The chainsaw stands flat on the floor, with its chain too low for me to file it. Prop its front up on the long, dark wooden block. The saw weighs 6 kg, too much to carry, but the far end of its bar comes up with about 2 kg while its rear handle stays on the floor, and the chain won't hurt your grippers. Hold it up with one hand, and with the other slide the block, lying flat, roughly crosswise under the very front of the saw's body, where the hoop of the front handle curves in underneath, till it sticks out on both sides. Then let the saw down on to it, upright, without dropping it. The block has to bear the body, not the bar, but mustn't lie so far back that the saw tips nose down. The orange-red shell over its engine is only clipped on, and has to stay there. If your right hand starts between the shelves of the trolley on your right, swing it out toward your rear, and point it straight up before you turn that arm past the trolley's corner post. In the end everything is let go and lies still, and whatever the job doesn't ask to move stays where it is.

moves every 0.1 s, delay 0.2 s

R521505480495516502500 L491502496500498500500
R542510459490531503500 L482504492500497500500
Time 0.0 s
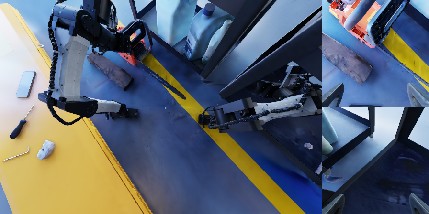C578 R627627308510556582599498489094 L444608348502589546600502492094

R555512438488545504500 L468507484499495499500
R557512428488550505500 L457504478501494499500
R550509421489552505500 L450503476502493498500
R544506417491553504500 L449506476502495498500
R536501412493554503500 L446513490501496498500
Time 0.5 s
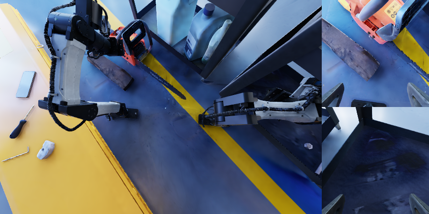C578 R642631290540566564586498448094 L432612345497590543600503502094

R531497408494555501500 L446518503501499498500
R522492406495555498500 L449521523502502499500
R516487404495555495500 L452523537503505499500
R507480403496554492500 L455525550503506499500
R501474403496554489500 L454525555504505499500
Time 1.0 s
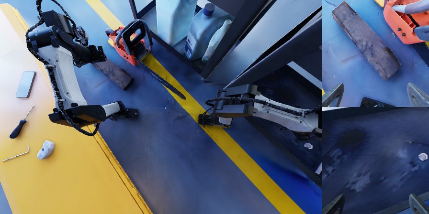C578 R653632257566572520534495406094 L407619342491591540598501518094

R494465405495552485500 L455523556505505500500
R489457407494550482500 L454518557506504501500
R484446411493546478500 L454512558508503502500
R480435414491543474500 L455511559508502502500
R481419423487537470500 L459513556508502501500
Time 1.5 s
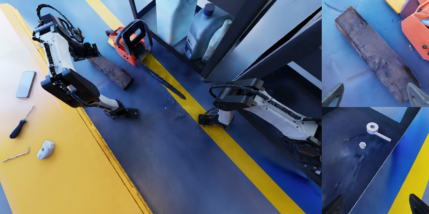C578 R650628222570567473471492405094 L387634360493593537598500518094

R482410431483533468500 L461515554507501501500
R485398444479526467500 L465517552506501500500
R486391453476521467500 L468516551506501500500
R488384466473516467500 L472516548505502500500
R489381475471512468500 L475517544505502500500
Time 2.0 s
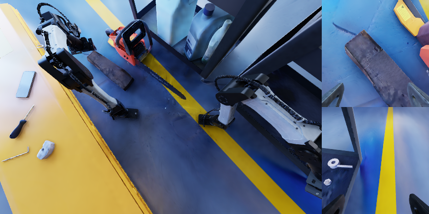C578 R643605197566541437433496426094 L372644380492592539598501519094

R489380489470508469500 L478516539504502500500
R487379497469506469500 L481516536504501500500
R484379509469503470500 L483514533503501499500
R482380517469502470500 L484514531503501499500
R477383527469501470500 L487512527503501499500
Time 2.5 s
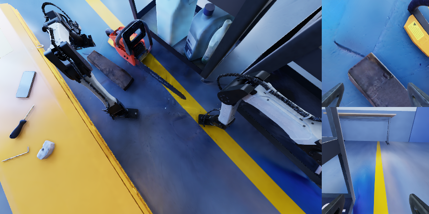C578 R642570190567498425425498433094 L363653395491591541598501519094

R474387535469500471500 L491513520
R469393542470499471500 L493511516
R467397549471498471500 L494510515
R463404556472496471500 L498508509499501497500
R459410560473496471500 L501508504498501496500
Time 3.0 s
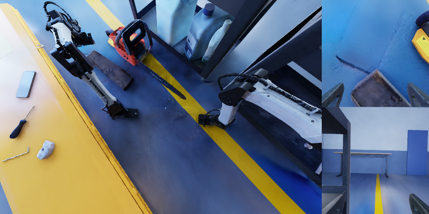C578 R636533199560454435425497434094 L357657405489589545598503519094

R453418563474495471500 L504508499498501496500
R450424566475495472500 L504507498498501496500
R445433567476494472500 L504507498498501496500
R442440567477494472500 L505507498498501496500
R438449567478494472500 L505507498498501496500
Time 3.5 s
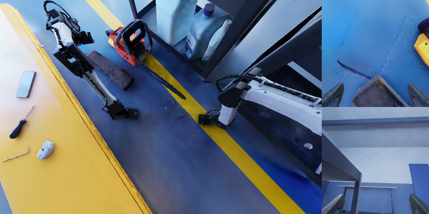C578 R623502221544419461429496430094 L355657407488588545598503519094

R434455567479493472500 L504507498498501496500
R428462567480493472500 L504506498498501496500
R425469565481493472500 L503505499499501497500
R446481543488495481500 L501502499
R468491522495497489500
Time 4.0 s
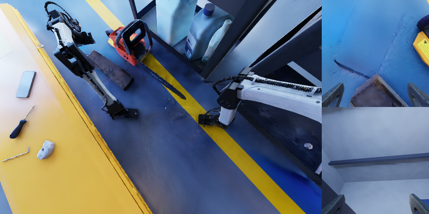C578 R600483248514401493434496425094 L357659407491589544598501518094

R489498503501499496500 L499499499
R500499495503498499500 L498499500
R502499492504499501500 L498499499
R503499491505499501500 L498499500
R504499491505499502500
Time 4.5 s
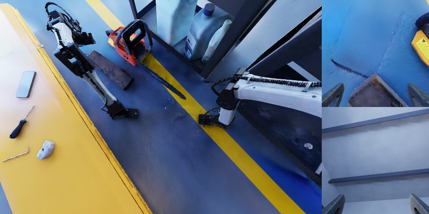C578 R588479259500400506436496423094 L357659407493590544598499518094

R504499492504499502500
R505499493503499502500
R505499495502499502500
R504499497
R503500498
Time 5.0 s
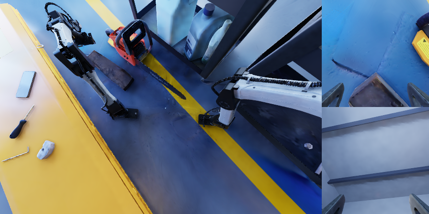C578 R588479258500400503437498422094 L357659407493590544598499518094

R503500499
R502500499
hold
hold
R505500506500484500476 L500505500
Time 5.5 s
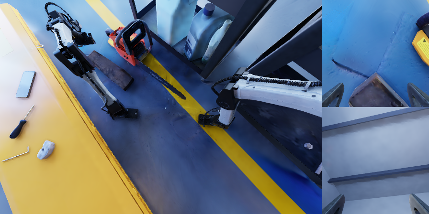C578 R589479257501400502438498422094 L357659407493590544598499518094

R508500512500467500476 L500511500499500501500
R508500518500454500488 L500520500498500500500
R506500520500453500500 L500527499
R502500521500453500500 L500532500497500500500
R500500521500453500500 L500536500496500500500
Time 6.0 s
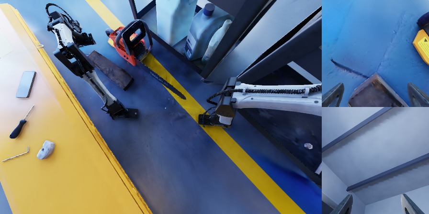C578 R591479261500400502471498404071 L357661407493590544598499518094

R496500520500454500500 L499533501497500501500
R494500519500455500500 L500532500497500501500
R491500518500454500500 L500530499496499501500
R489500518500454500500 L500527500497499501500
R486501517500454500500 L500522500497500502500
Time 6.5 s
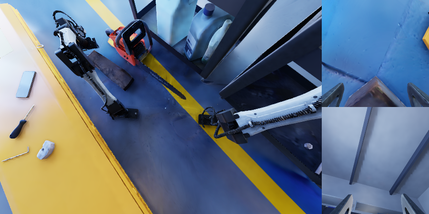C578 R590479269499400502543498410071 L357670406494591541598498518094

R485501516499454500500 L500518499497500502500
R484501515499455501500 L496515488497499502500
R483502514498455501500 L491514476497499502500
R480502515496454501500 L485511467495496501500
R478503516495454500500 L476494466496494502500
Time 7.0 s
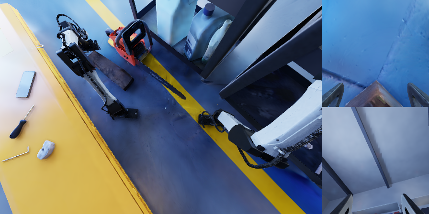C578 R584479274499400501592498462071 L357677405495592539598497518094

R473505518493454500500 L474490458492490501500
R469506520492454499500 L471491449489488500500
R459511525488455496500 L468491440487486500500
R452514528485457493500 L468492433484485500500
R437523536480461488500 L471493431483485500500
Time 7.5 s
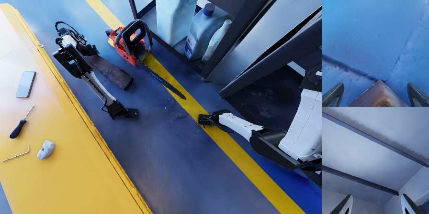C578 R574480278497400505594498533071 L351679399496593538597495523094

R427529539478466484500 L476494431482486499500
R422538540476473480500 L481495433482487499500
R422544539476479477500 L485496434482488499500
R424552537476484475500 L489497437483489499500
R427557533477487475500 L492497440483490498500
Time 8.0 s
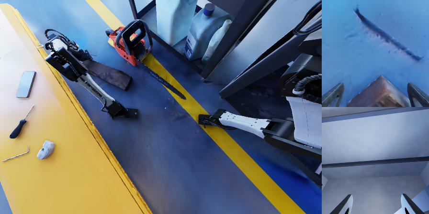C578 R549489291472407524566500575071 L341678384495596529593494537094

R432563530478489474500 L495498447484492499500
R437567527478492474500 L499499453485494499500
R445572524479494474500 L501486463486495499500
R450575520480495475500 L503475470486496500500
R456581520480496475500 L514457469487497500500
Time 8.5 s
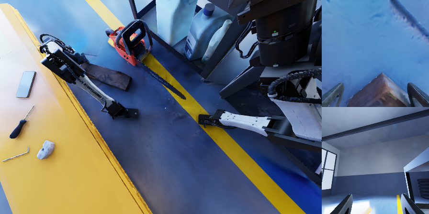C578 R521513306437436544554504584071 L337678375494597524590494544094

R464580515481497476500 L525447471490497500500
R472581511481498476500 L546449461492501499500
R476581507482498476500 L561447452494504500500
R482583504482499475500 L568457443497513501500
R486584502482499475500 L565470444499522503500
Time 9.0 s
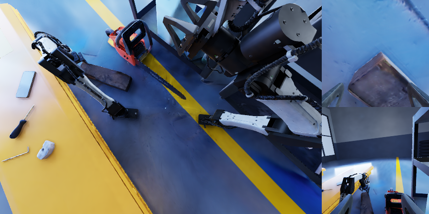C578 R504548315418481554554508584071 L342667366496599515589497546094

R493586498482500474500 L558484445501529504500
R498586496481500474500 L553492449503533504500
R507586492481501473500 L549494453505534503500
R512584491481501472500 L548493455506534503500
R521583487481502471500 L542493458506531503500
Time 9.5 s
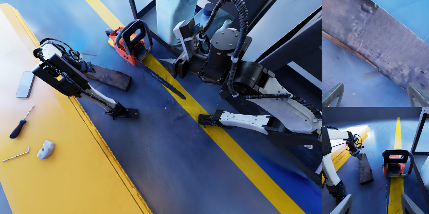C578 R501585315421531553558509581071 L367659343501599512598497521094

R527581485480502469500 L540496461505529502500
R535579481480503468500 L537498466504526501500
R541577479480503468500 L535499468503524500500
R537580482485503475500 L532500471502520500500
R529582485490503481500 L531500472501517499500
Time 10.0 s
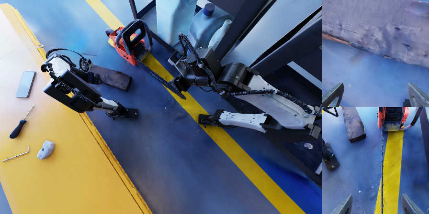C578 R512619309446575538563506577071 L381658328502599517599500486094

R514554493496502491500 L527501477500512497500
R500519502 L523502481499508496500
R488492509506501508500 L519502486498505496500
R486489510507500509500 L517502488498503496500
R486489510507500509500 L516502489499502496500
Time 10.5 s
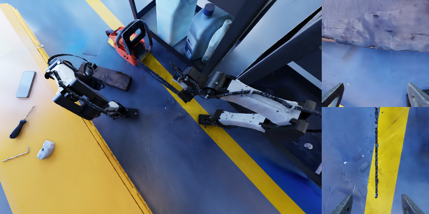C578 R525645302472593524566501575071 L386657323503598519595503470094

R486489510507500509500 L516502490499501496500
R487490509506500509500 L515502490499501496500
R489492508505500507500 L513501491499501497500
R491494506504500505500 L508500495
R493497504502500503500 L504500497
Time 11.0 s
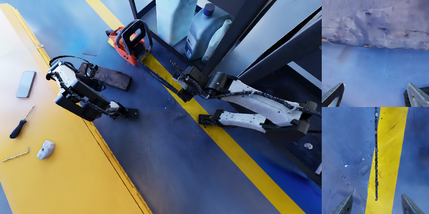C578 R524644303468591527567501575071 L389658321505598518595501468094

R496498502 L502501499
R498500500
hold
hold
hold
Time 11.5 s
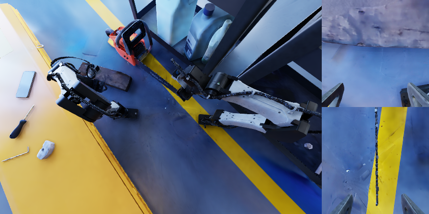C578 R522642305465589530567501574071 L390658320507598518595499467094

R501516500500499500488
R501531500500499500488
R501539501500499500493
R498537503501499502483
R493533505502499504483
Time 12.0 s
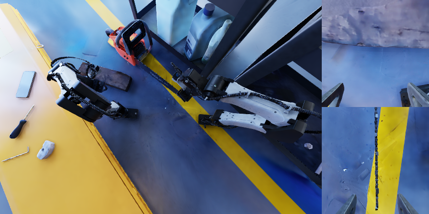C578 R523650304467590528567501574059 L390658320507598518595499467094

R491532505502499504491
R491525505502499504481
R491520505502499503481
R492510505502499503466
R493504504501499502476
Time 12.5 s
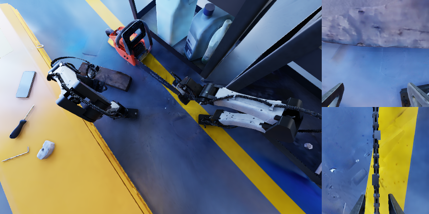C578 R524665303467590528567501574029 L390658320507598518595499467094

R495501504501499501493
R496501504
R496501504
R496501504
R496501504
R496501504
R495501504
R495501503
R491494507502500504496
R487487510504500506496
R481475514507500510496
R474463518509500514496
R471450521511500516496 L499502501
R467436524512500518496 L499505502500501500500
R467437524512500518496 L499505502
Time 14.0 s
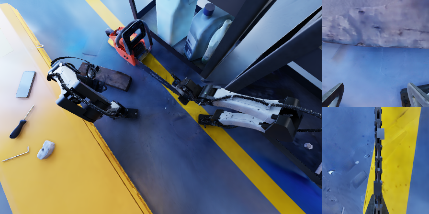C578 R523666303466589529566501575005 L390658320507598518595499467094

R468438524512500518496 L499503502
R469429524512500517496 L499508504499503500500
R469430525513500516496 L500508504
R469433525513500516496 L500507503
R471428526514500515496 L499511504499503499500
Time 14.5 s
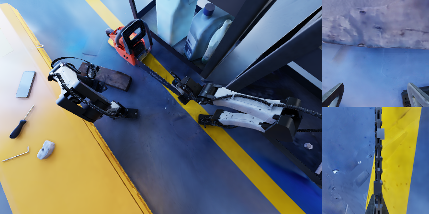C578 R522663303465590526567504574005 L390659320506598518595500467094

R472431527515500515496 L500510504499503499500
R473433527516499514496 L501510503498503499500
R474438528518499514496 L501506503498503499500
R475426529517499512496 L501511504498504499500
R475426529517499512496 L501511503498504499500
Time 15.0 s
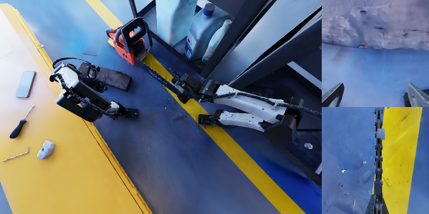C578 R521659302465591523568508573005 L389660321505598519594501467094

R476428529517498513496 L501510502498503498500
R476435528518498514496 L500507502498503499500
R476437528519498514496 L500505502498503499500
R476437528519497514496 L501505501498503499500
R476437528519497514495 L501505501498503498500
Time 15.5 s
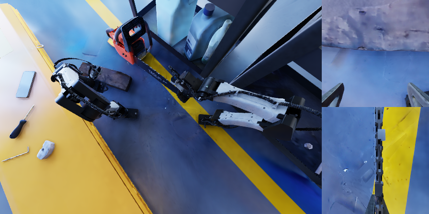C578 R521656302467592522568508572005 L389662321506598519594501466094

R477424528517497512495 L501510503498503499500
R477425527517497512495 L500508503
R477429527518497513495 L500505502
R478426527517497512495 L499509501
R478428527517497512495 L500508500
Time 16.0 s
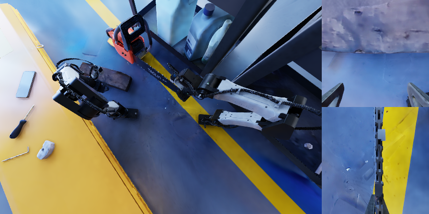C578 R520652303468593520569508572005 L390664322508598517593499463094

R479431526517497512495 L500507500
R480426526517497511495 L500509501
R480430526517497512495 L499508501
R481433525517497512495 L500507500
R481429525517497511495 L499508501
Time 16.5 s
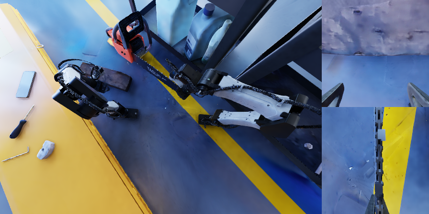C578 R519646303470594518569508572005 L390667323508598517593499463094

R481431525517497511495 L499506501
R482434524517497512495 L500505500
R483433524517496511495 L500506500
R483434524517496511495 L500506500
R484428524516496510495 L501510500
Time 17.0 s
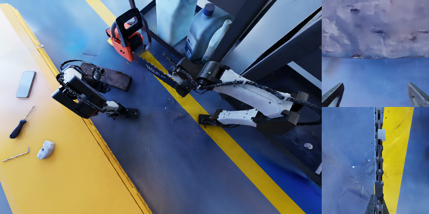C578 R518640304472595517569508572005 L390669323507598518593500462094

R484430523516496511495 L500510500
R485430523515496511495 L500510500
R486437522516496511495 L499507500
R487440521516496511495 L499506501
R487442520516496511495 L499506500
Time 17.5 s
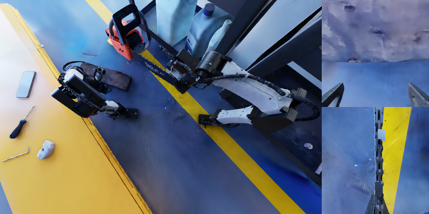C578 R517633305475596514569507572005 L390672323508598517592499462094

R488442520516496511495 L500506500
R488443520516496511495 L500506499
R489444519516496511495 L500506500
R489445519516496511495 L500507500
R490448519517496512495 L500507500
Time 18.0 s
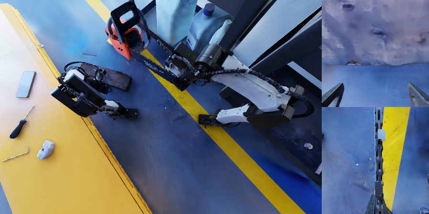C578 R516628306477596513569507572005 L390674324507598518592500461094

R490451518517496512495 L500506499
R491453518517496512495 L500504499
R491453518517496512495 L500502499
R491453518517496512495 L500502499
R491453518517496512495 L500502499
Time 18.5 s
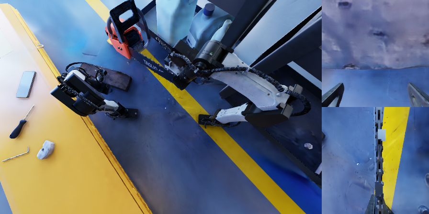C578 R516627307477597512570507572005 L390675324507598518592500461094

R490454517517496512495 L500502498
R490457515516496512495 L500502498
R490462514515497511495 L500501498
R490468511513498511495
R490473509510498510495
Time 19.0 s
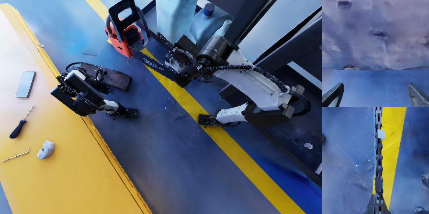C578 R516623309476596516569505573005 L390676324508598518592500462094

R491478507508499510495
R490480506507499510496
R490483505506500509496
R491485504505500508496
R492489503503501507496
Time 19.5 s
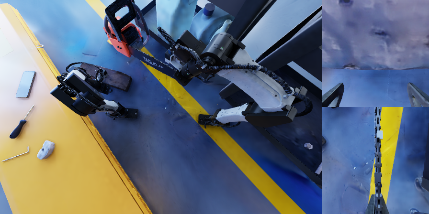C578 R516619311473594521567502574005 L390676324507598517593500463094

R493493502502501505496
R494496502501501504496
R494497502501501504496
R494497501500501503496
R495498501500501503496
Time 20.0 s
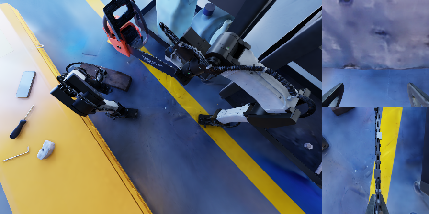C578 R515616311470592524566502575005 L390676324507598517593500463094

R495499501
R495499501
R495499501
R495500502
R496500502
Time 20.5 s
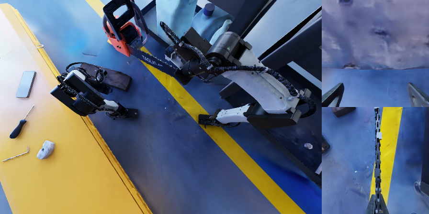C578 R515616311469592525566502575005 L390676324507598517593500463094

R496500502
R496500502 L505500509500499500500
R496500502 L509500518500497500500
R496500502 L512500525502493499500
R496500502 L510498529504489500500
R497500502 L509496535507484500500
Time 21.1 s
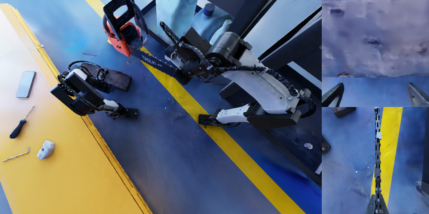C578 R515616311469592524567503574005 L393676326509598515592498462094

R497500503 L511495541509481500500
R497500503 L513495550513479499500
R497500503 L512494557515477499500
R497500503 L510494561517476499500
R497499503 L507492565518475500500
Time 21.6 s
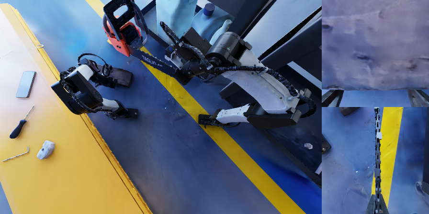C578 R515616311468592524567503574005 L400677333506599516597498475094

R497499503 L503489566520475501500
R497499503 L499487568520476502500
R497499502 L494484566521478503500
R497499502 L491481565521480504500
R497499503 L488479558520484505500
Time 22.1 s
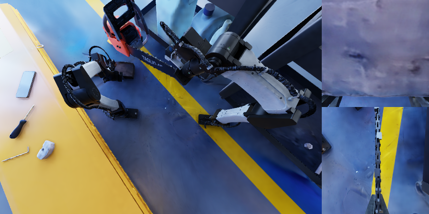C578 R515616311468592524567503574005 L408680345504598521600497497094

R497499503 L488479551518487505500
R497499502 L487480544517491504500
R497499502 L487480539516493504500
R497499502 L486470532515494504500
R497499503 L484459526515495504500
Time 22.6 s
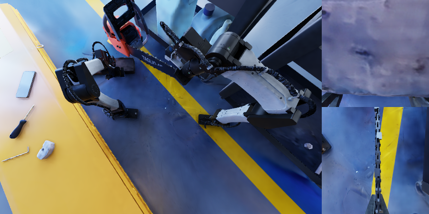C578 R515616311468592524567503574005 L409680352500596527600497509094

R497499503 L474445522515496505500
R497499502 L465432518515497505500
R496499502 L454436518513497504500
R496499502 L452448518511499503500
R497499502 L457463514506502502500
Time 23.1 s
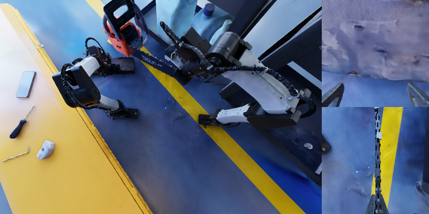C578 R515616311468592524567503574005 L402670354497595532599499514094

R497499502 L473478508503504500500
R497499502 L473486511501502499500
R497499502 L469488514502499499500
R497499502 L459486520503495500500
R497499502 L464486518504495500500
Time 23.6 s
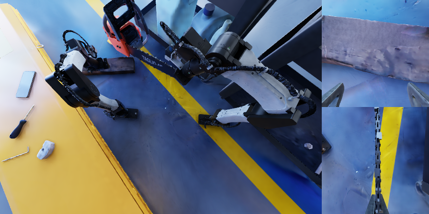C578 R515616311468592524567503574005 L387660357493593536598500518094

R497499502 L465489520504492500500
R497499502 L463492521503489500500
R497499502 L457494524503485501500
R497499502 L465493518503487501500
R497499502 L463493517503485502500
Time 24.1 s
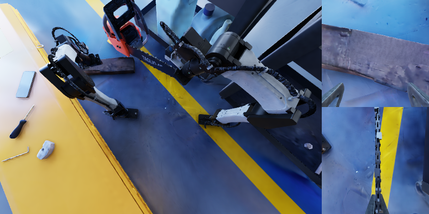C578 R515616311468592524567503574005 L374660363490593534596500528094

R497499502 L458493518503483502500
R497499502 L451494522503480502500
R497499502 L448496521502478502500
R497499502 L448497519501478502500
R497499502 L455495516501480502500
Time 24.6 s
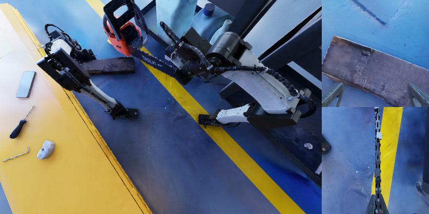C578 R515616311468592524567503574005 L361661371485593533590498544094

R497499502 L456496514501480502500
R497499502 L459497511501481502500
R497499502 L463497510501483502500
R497499502 L466498507500485502500
R497499502 L470497505500487502500
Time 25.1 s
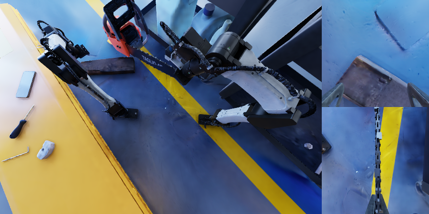C578 R515616311468592524567503574005 L347662378478593530579499562094

R497499502 L472497505500488502500
R497499502 L476497502500489502500
R497499502 L478498501500490502500
R497499502 L480498500500491502500
R497499502 L479497501501492502500
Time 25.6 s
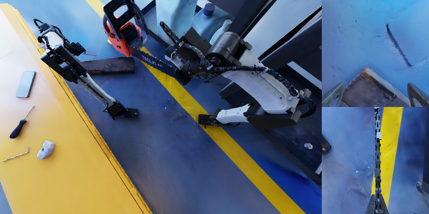C578 R515616311468592524567503574005 L340662381475593526571499570094

R497499503 L479497502501492502500
R497499503 L480497501501493502500
R497499502 L481498501500493502500
R497499502 L484498499500495502500
R497499502 L486498498500495502500
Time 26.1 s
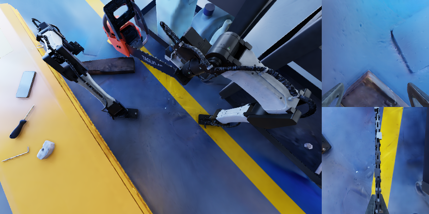C578 R515616311468592524567503574005 L337662383474593525567499574094

R497499503 L488498497500496502500
R497499502 L487497498501496503500
R497499502 L487496499501497503500
R497499502 L486497499501497503500
R497499502 L488497500501497503500
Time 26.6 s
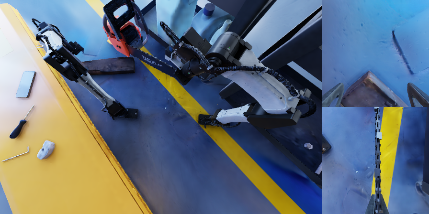C578 R515616311468592524567503574005 L336663383474594524566499575094

R497499502 L492498499501498502500
R497499502 L496499501
R497499502 L499499502
R497499502 L499499503
R497499502 L499499503
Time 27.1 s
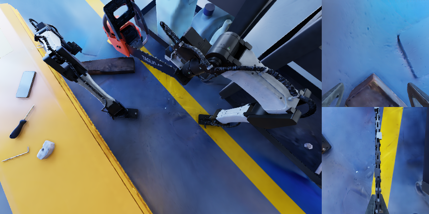C578 R515616311468592524567503574005 L333662382472593523564500577094

R497499502 L499499503
R497499502 L499499503
R497499502 L499499502
R497499503
R497499502
R497499502
R497499502
R497499502 L501506500500503500500
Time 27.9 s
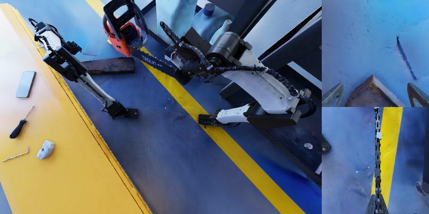C578 R515616311468592524567503574005 L333662382471593524564500577094

R497499502 L501512499500506500500
R497499502 L503521497499507499500
R497499503 L505526495499508499500
R497499502 L503525496500507499500
R497499503 L503522498501505500500
R497499502 L502514501502504500500
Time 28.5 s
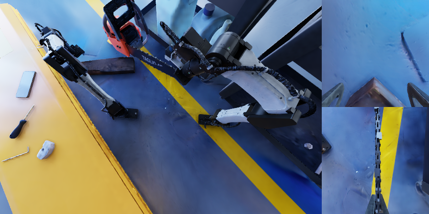C578 R515616311468592524567503574005 L333670381472593522566502575094

R497499502 L503512502502504500500
R497499502 L503508502502504500500
R497499502 L504508500501504499500
R497499502 L513506490498504496500
R497499502 L520504481496503494500
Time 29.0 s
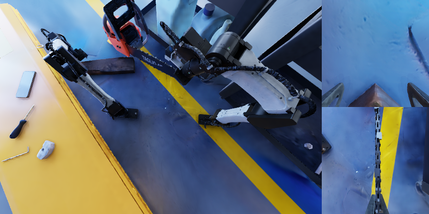C578 R515616311468592524567503574005 L333676381471593523567502575094

R497499502 L524503470494502492500
R497498502 L522493466494500493500
R497498502 L521485458494497493500
R497498503 L523486449492495492500
R497498503 L526488442492492491500
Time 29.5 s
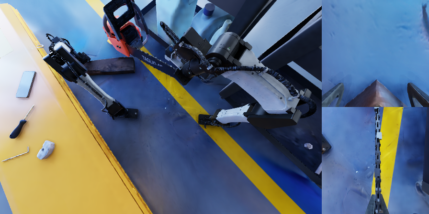C578 R515616311468592524567503574005 L336680376474595519566503575094

R497498502 L528489440493490491500
R496498502 L525491450493492492500
R496498502 L528493452493492492500
R497498502 L531494453494491492500
R497498503 L530495457494493492500
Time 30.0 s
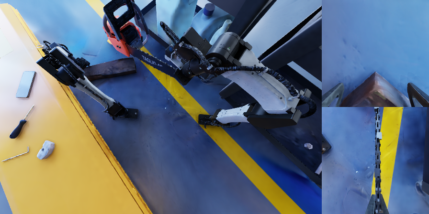C578 R515616311468592524567503574005 L340678362477596515557501582094

R497498502 L533497458493492490500
R497498502 L534498463493493489500
R497498502 L537499461493493488500
R497498502 L537500464493494488500
R497498502 L538500467492495487500
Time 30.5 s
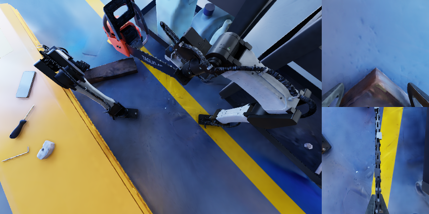C578 R515616311468592524567503574005 L343677353477596513549500587094

R497498503 L538501469492496486500
R497498502 L539501469492496486500
R497498502 L540502468492495485500
R497498502 L540502469492496485500
R497498502 L541503470491497484500
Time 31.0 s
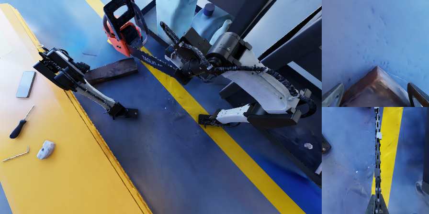C578 R515616311468592524567503574005 L345676350477597511545500589094

R497498502 L543503469491497484500
R497498502 L544503468491496483500
R497498502 L543504469491497483500
R497498502 L542504471492498484500
R497498503 L541504473492499484500
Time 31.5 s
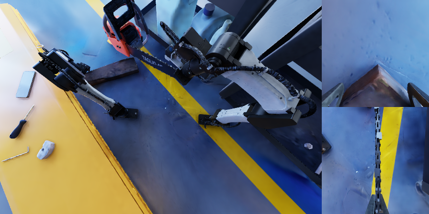C578 R515616311468592524567503574005 L346676348478597510542500591094

R497498502 L540504473492499484500
R497498502 L539505474492499484500
R497498502 L539505474492499484500
R497498502 L538505475492500485500
R497498502 L536505477492500485500
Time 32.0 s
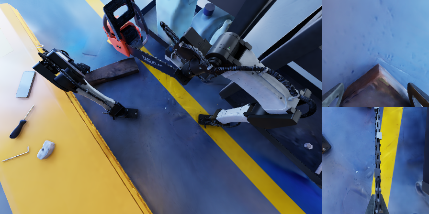C578 R515616311468592524567503574005 L347675347479597510541500591094

R497498502 L534506478492501486500
R497498502 L531507480492501487500
R497498502 L530506481492501487500
R497498502 L530506481492501487500
R497498502 L536508478490502484500
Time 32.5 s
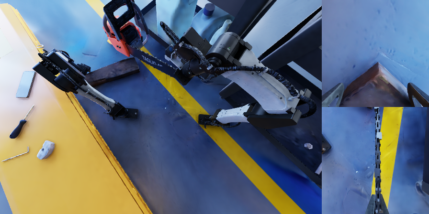C578 R515616311468592524567503574005 L349675346480598509540499592095

R497498502 L542509476488503480500
R497498502 L550510471487501476500
R497498502 L557511466485500473500
R497498502 L563511461485497472500
R497498502 L569511456485494471500
R497498502 L565511459486495473500
R497498502 L500500500500500500500
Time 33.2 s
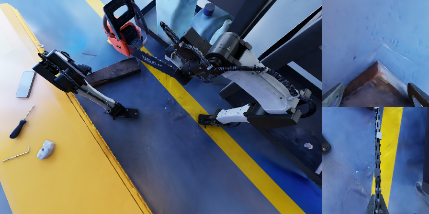C578 R515616311468592524567503574005 L353675343487599506538499593095

R497498502 L500500500
R497498502 L497500502
R497498502 L498500502
R497498502 L504500499499501500500
R497498502 L510501496
R497498502 L520501491498501498500
R497498502 L530501486497501497500
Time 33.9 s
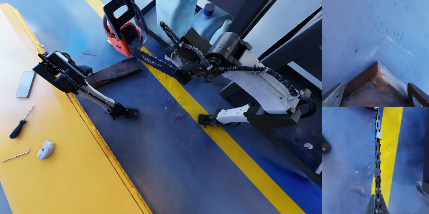C578 R515616311468592524567503574005 L355675342488599506536499593095

R497498502 L540502481495501494500
R497498502 L549503477493501492500
R497498502 L552504473493498491500
R497498502 L554504469493496491500
R497498502 L554505464494493491500
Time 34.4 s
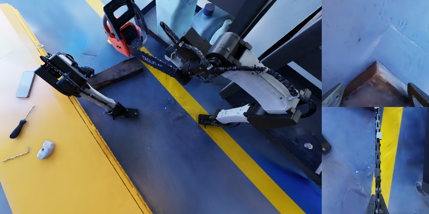C578 R515616311468592524567503574005 L360675339484598507534499594095

R497498502 L553506462493491491500
R497498502 L551506462493491491500
R497498502 L551507463493491490500
R497498502 L552507462492490490500
R497498502 L555508460492489488500
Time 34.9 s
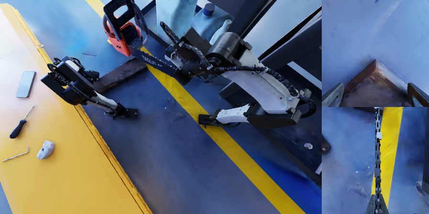C578 R515616311468592524567503574005 L372674330483598507523497597095

R497498502 L557508467492490486500
R497498502 L558509473492491484500
R497498502 L553509479492494484500
R497498502 L548510486493496483500
R497498502 L544510491493497483500
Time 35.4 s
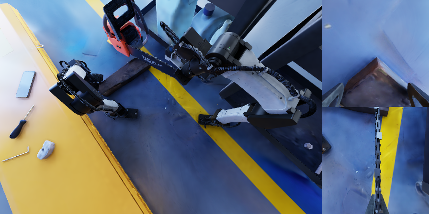C578 R515616311468592524567503574005 L382673324482598507511495599095

R497498502 L542510494494498483500
R497498502 L541510496495499483500
R497498502 L537509497496499483500
R497499502 L536509500496500483500
R497499502 L535509502497500483500
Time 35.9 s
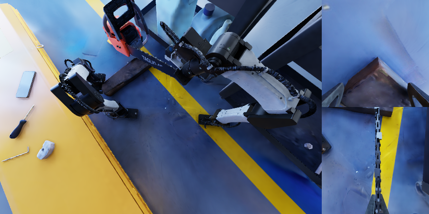C578 R515616311468592524567503574005 L386673324484599504506497600095

R497499502 L535509505498500483500
R497499502 L535509505498501483500
R497499502 L533509504499501483500
R497498502 L532508504499501484500
R497498502 L531508503500502484500
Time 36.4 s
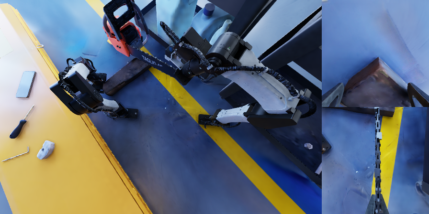C578 R515616311468592524567503574005 L388673325485599502504499600095

R497499502 L531508503500502484500
R497498502 L530508503500502484500
R497498502 L530508503500502484500
R497499502 L530508503500502484500
R497499502 L530508503500502484500
R497499502 L528508511500503484500
R497499502 L526507519501504484500
R497498502 L525506531502506483500
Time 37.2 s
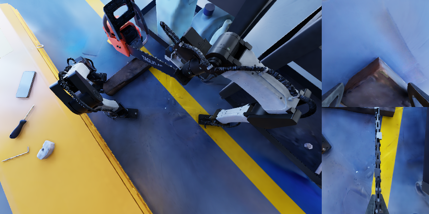C578 R515616311468592524567503574005 L388673325486599501504499600095

R497498502 L523504542504508484500
R497498502 L527503552507508485500
R497498502 L529501558509507488500
R497499502 L529499564511506490500
R497499502 L526497567511505492500
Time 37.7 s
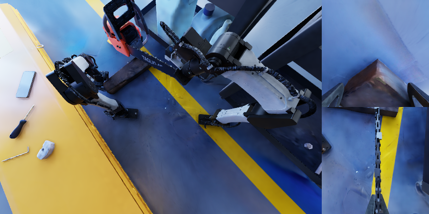C578 R515616311468592524567503574005 L391675330494600494509507599095

R497499502 L523498567511505493500
R497499502 L520497566511505495500
R497498502 L519497562511506495500
R497498502 L518497558510505496500
R497499502 L516496551510505496500
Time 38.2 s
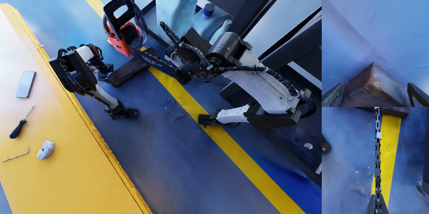C578 R515616311468592524567504574005 L397676346498600495517505598095

R497498502 L516497546509505496500
R497499502 L515497541508505497500
R497498502 L514497539508504497500
R497499502 L513497536508504497500
R497499502 L512497532507504497500
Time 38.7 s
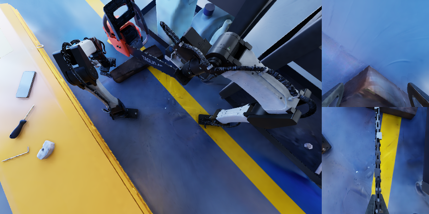C578 R515616311468592524567504574005 L400676357499600497521503598094

R497499502 L512497531507504497500
R497498502 L513497532507505497500
R497499502 L513498533507505497500
R497498502 L513498531507505497500
R497498502 L512498528507504498500
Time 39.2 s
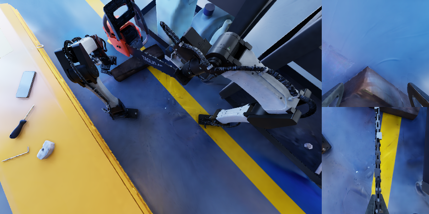C578 R515616311468592524567504574005 L401676360499600498523503597094

R497498502 L511498525507504498500
R497499502 L511498525507504498500
R497498502 L511499524507504498500
R497499502 L510499524507504498500
R497498502 L509499522507503497500
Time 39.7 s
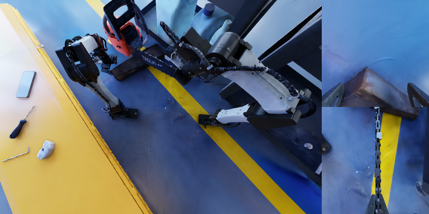C578 R515616311468592524567504574005 L401676362499600498524502597094

R497498502 L506499516506502498500
R497499502 L506499516506501497500
R497498502 L506499516506501497500
R498499502 L496497504504501498500
R498499502 L486496493501501500500
R498499502 L482495488500501500500
R497503500 L475486482
R497506498 L467477474
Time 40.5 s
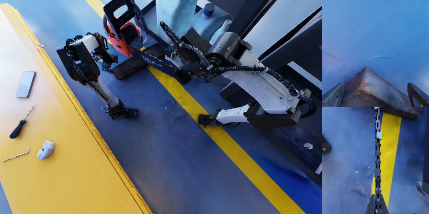C578 R515616311468592524567504574005 L402676364500600499526501597094

R497507497502501502496 L470476472498502503500
R494514491502502502496 L471467468498503505500
R492521486502503503496 L473463464497503507500
R493520487502503503496 L476467466497503507500
R491524484502504504496 L473464464497502510500
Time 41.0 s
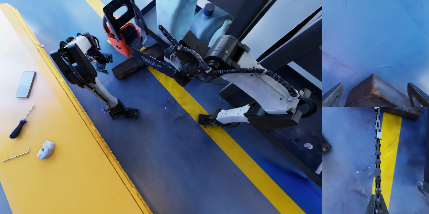C578 R513617309468591526567503574005 L394671362501600504525496597094

R489528480502504504496 L471463461496502513500
R491526483502504503496 L474468463495502512500
R491526482502504503496 L470465461495501514500
R491527482502504503496 L469466460495501515500
R493526484502503502496 L471469462495501514500
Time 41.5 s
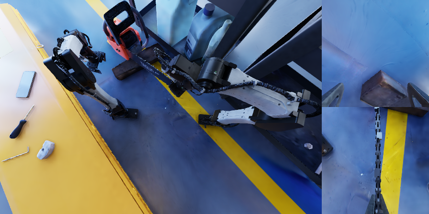C578 R509624302467590529570503571005 L388661357494599509526493596094

R495526486502503501496 L478476467495501512500
R498524488502502501496 L484484472494501509500
R500525490503502500496 L488490475493500507500
R503524493503501499496 L489492476493500506500
R506522495503500499496 L489492476493500506500
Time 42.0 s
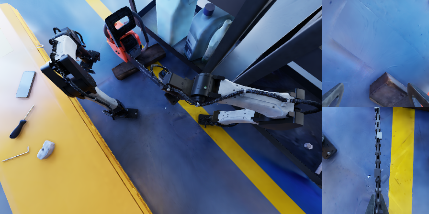C578 R504631295465588532573505568005 L383654353487599511527493596094

R508521498503500498496 L489492476493500506500
R510518499503499497496 L490492479494499506500
R511518500504499497496 L493494485496500505500
R512519501504499496496 L497498491497500503500
R513519501504498496496 L499502495
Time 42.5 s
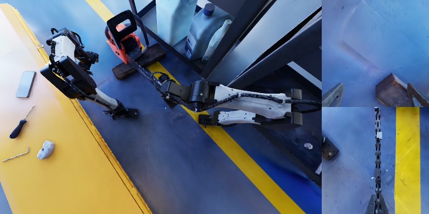C578 R502635293463587532575508566005 L381652349483598507527498596094

R513517502504498496496 L500504498
R513517502504498496496 L500503500
R512515502503499496496 L500502501
R511513502503499497496 L500502501
R511512502502499497496 L500501501
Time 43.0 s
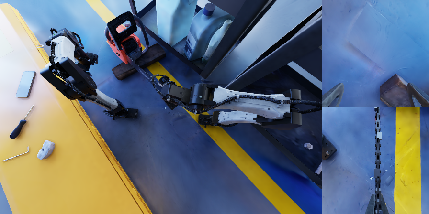C578 R503638292463587534574506567005 L380651347481598505528501596094

R511512502502499497496 L500501502
R511512502502499497496 L500501502
R511512502502499497496 L500501502
R509510501502499497496 L500501502
R507506500 L500501502
R505503500 L500501502
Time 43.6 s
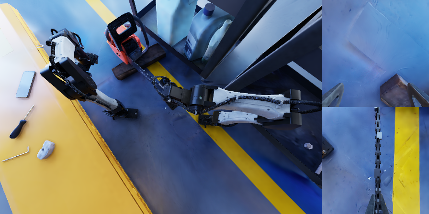C578 R504640293464586535574504568005 L380652347481598504527501596094

R505502500 L500501502
R504502499 L500501502
R504502499 L500501502
R504501499
R504501499
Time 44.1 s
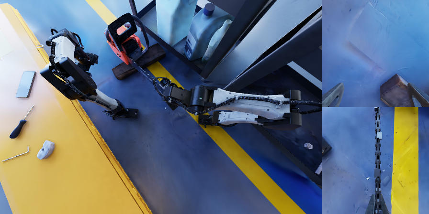C578 R505641293464586536573502568005 L380652347481598504527501596094

R504504499
R504506499
R504509498
R503510497
R503511497
R503514497
R503517496498501499496
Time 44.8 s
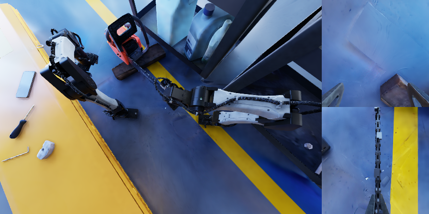C578 R505642293464586536573502569005 L380652346481598504527501596094

R504519496497502498496
R504522496497502497496
R504525495496502496496
R504525495496502495496
R504525495496503495496
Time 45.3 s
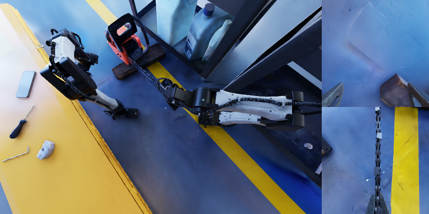C578 R505642293460584537572503569005 L380652347481598505528501596094

R504525495496503494495
R504525495496503494495
R504525495495503494495
R504525495495503494495
R504524495495502494495
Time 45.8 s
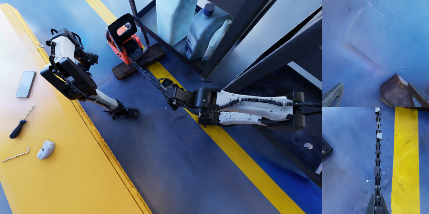C578 R505642293459583538572503569005 L380652347481598505528501596094

R504524495495502494496
R504524495495502494496
R504524495494502494496
R504524495494502494496
R504524495494502494496
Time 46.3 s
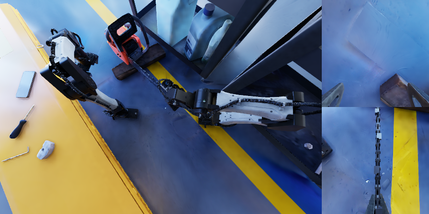C578 R505642293459582539572503569005 L380652347481598505528501596094

R503515497496501496533
R501507499498500498533
R504506498498500497532
R515513496496499490511
R524506489495499486523
R530495483494499484519
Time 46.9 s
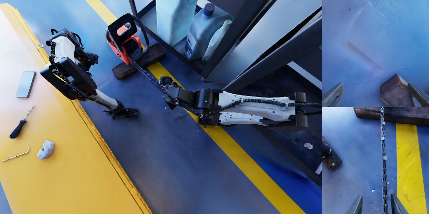C578 R500636295449574543572509569044 L380652347481598505528501596094

R535484479493499483520
R540483477492500480511
R544490478491501476515
R546497478490502474510
R542517484490503472505
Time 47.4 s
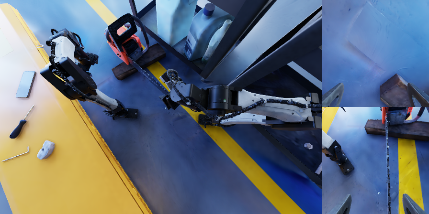C578 R500615292440567544569514571077 L380652347481598505528501596094

R537536488491503471500
R532551492491502470500
R528552492491502471500
R526548492491501473500
R524547493492501474500
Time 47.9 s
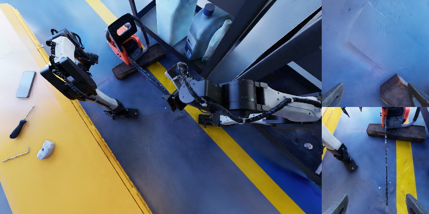C578 R504605289441567544569514571084 L380652347481598505528501596094

R524542493492501476500
R525534493493500480500
R526526493494500483500
R524520494496499486500
R521517495497499487500
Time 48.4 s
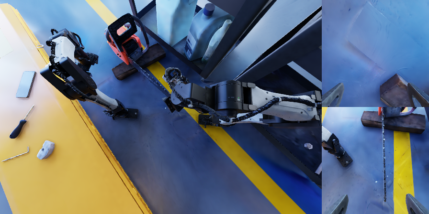C578 R505612288450576542572509569084 L380652347481598505528501596094

R517514497498500489500
R514511498499500492500
R510508499500500494500
R506505500500500496500
R504503501
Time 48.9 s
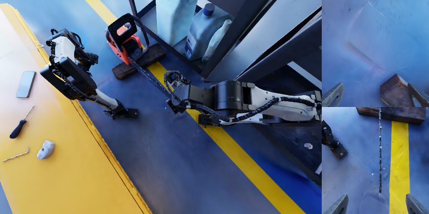C578 R510616287457581539572505569084 L380652347481598505528501596094

R501501501
hold
hold
hold
hold
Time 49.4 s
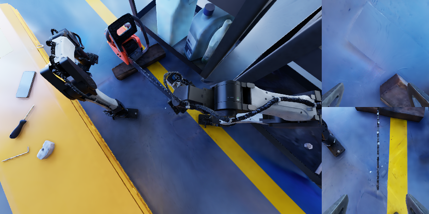C578 R511617287459583539572503569084 L380652347481598505528501596094

hold
hold
hold
hold
hold
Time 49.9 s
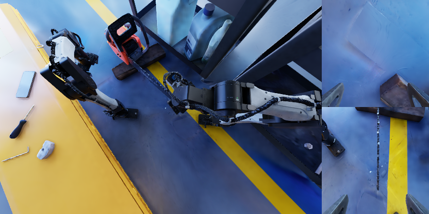C578 R511617287459583539572503569084 L380652347481598505528501596094

hold
hold
hold
hold
hold
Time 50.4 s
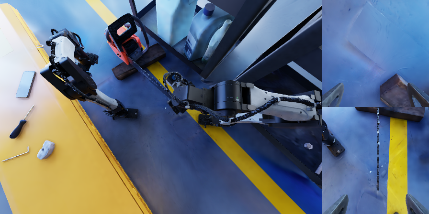C578 R511617287459583539572503569084 L380652347481598505528501596094

done
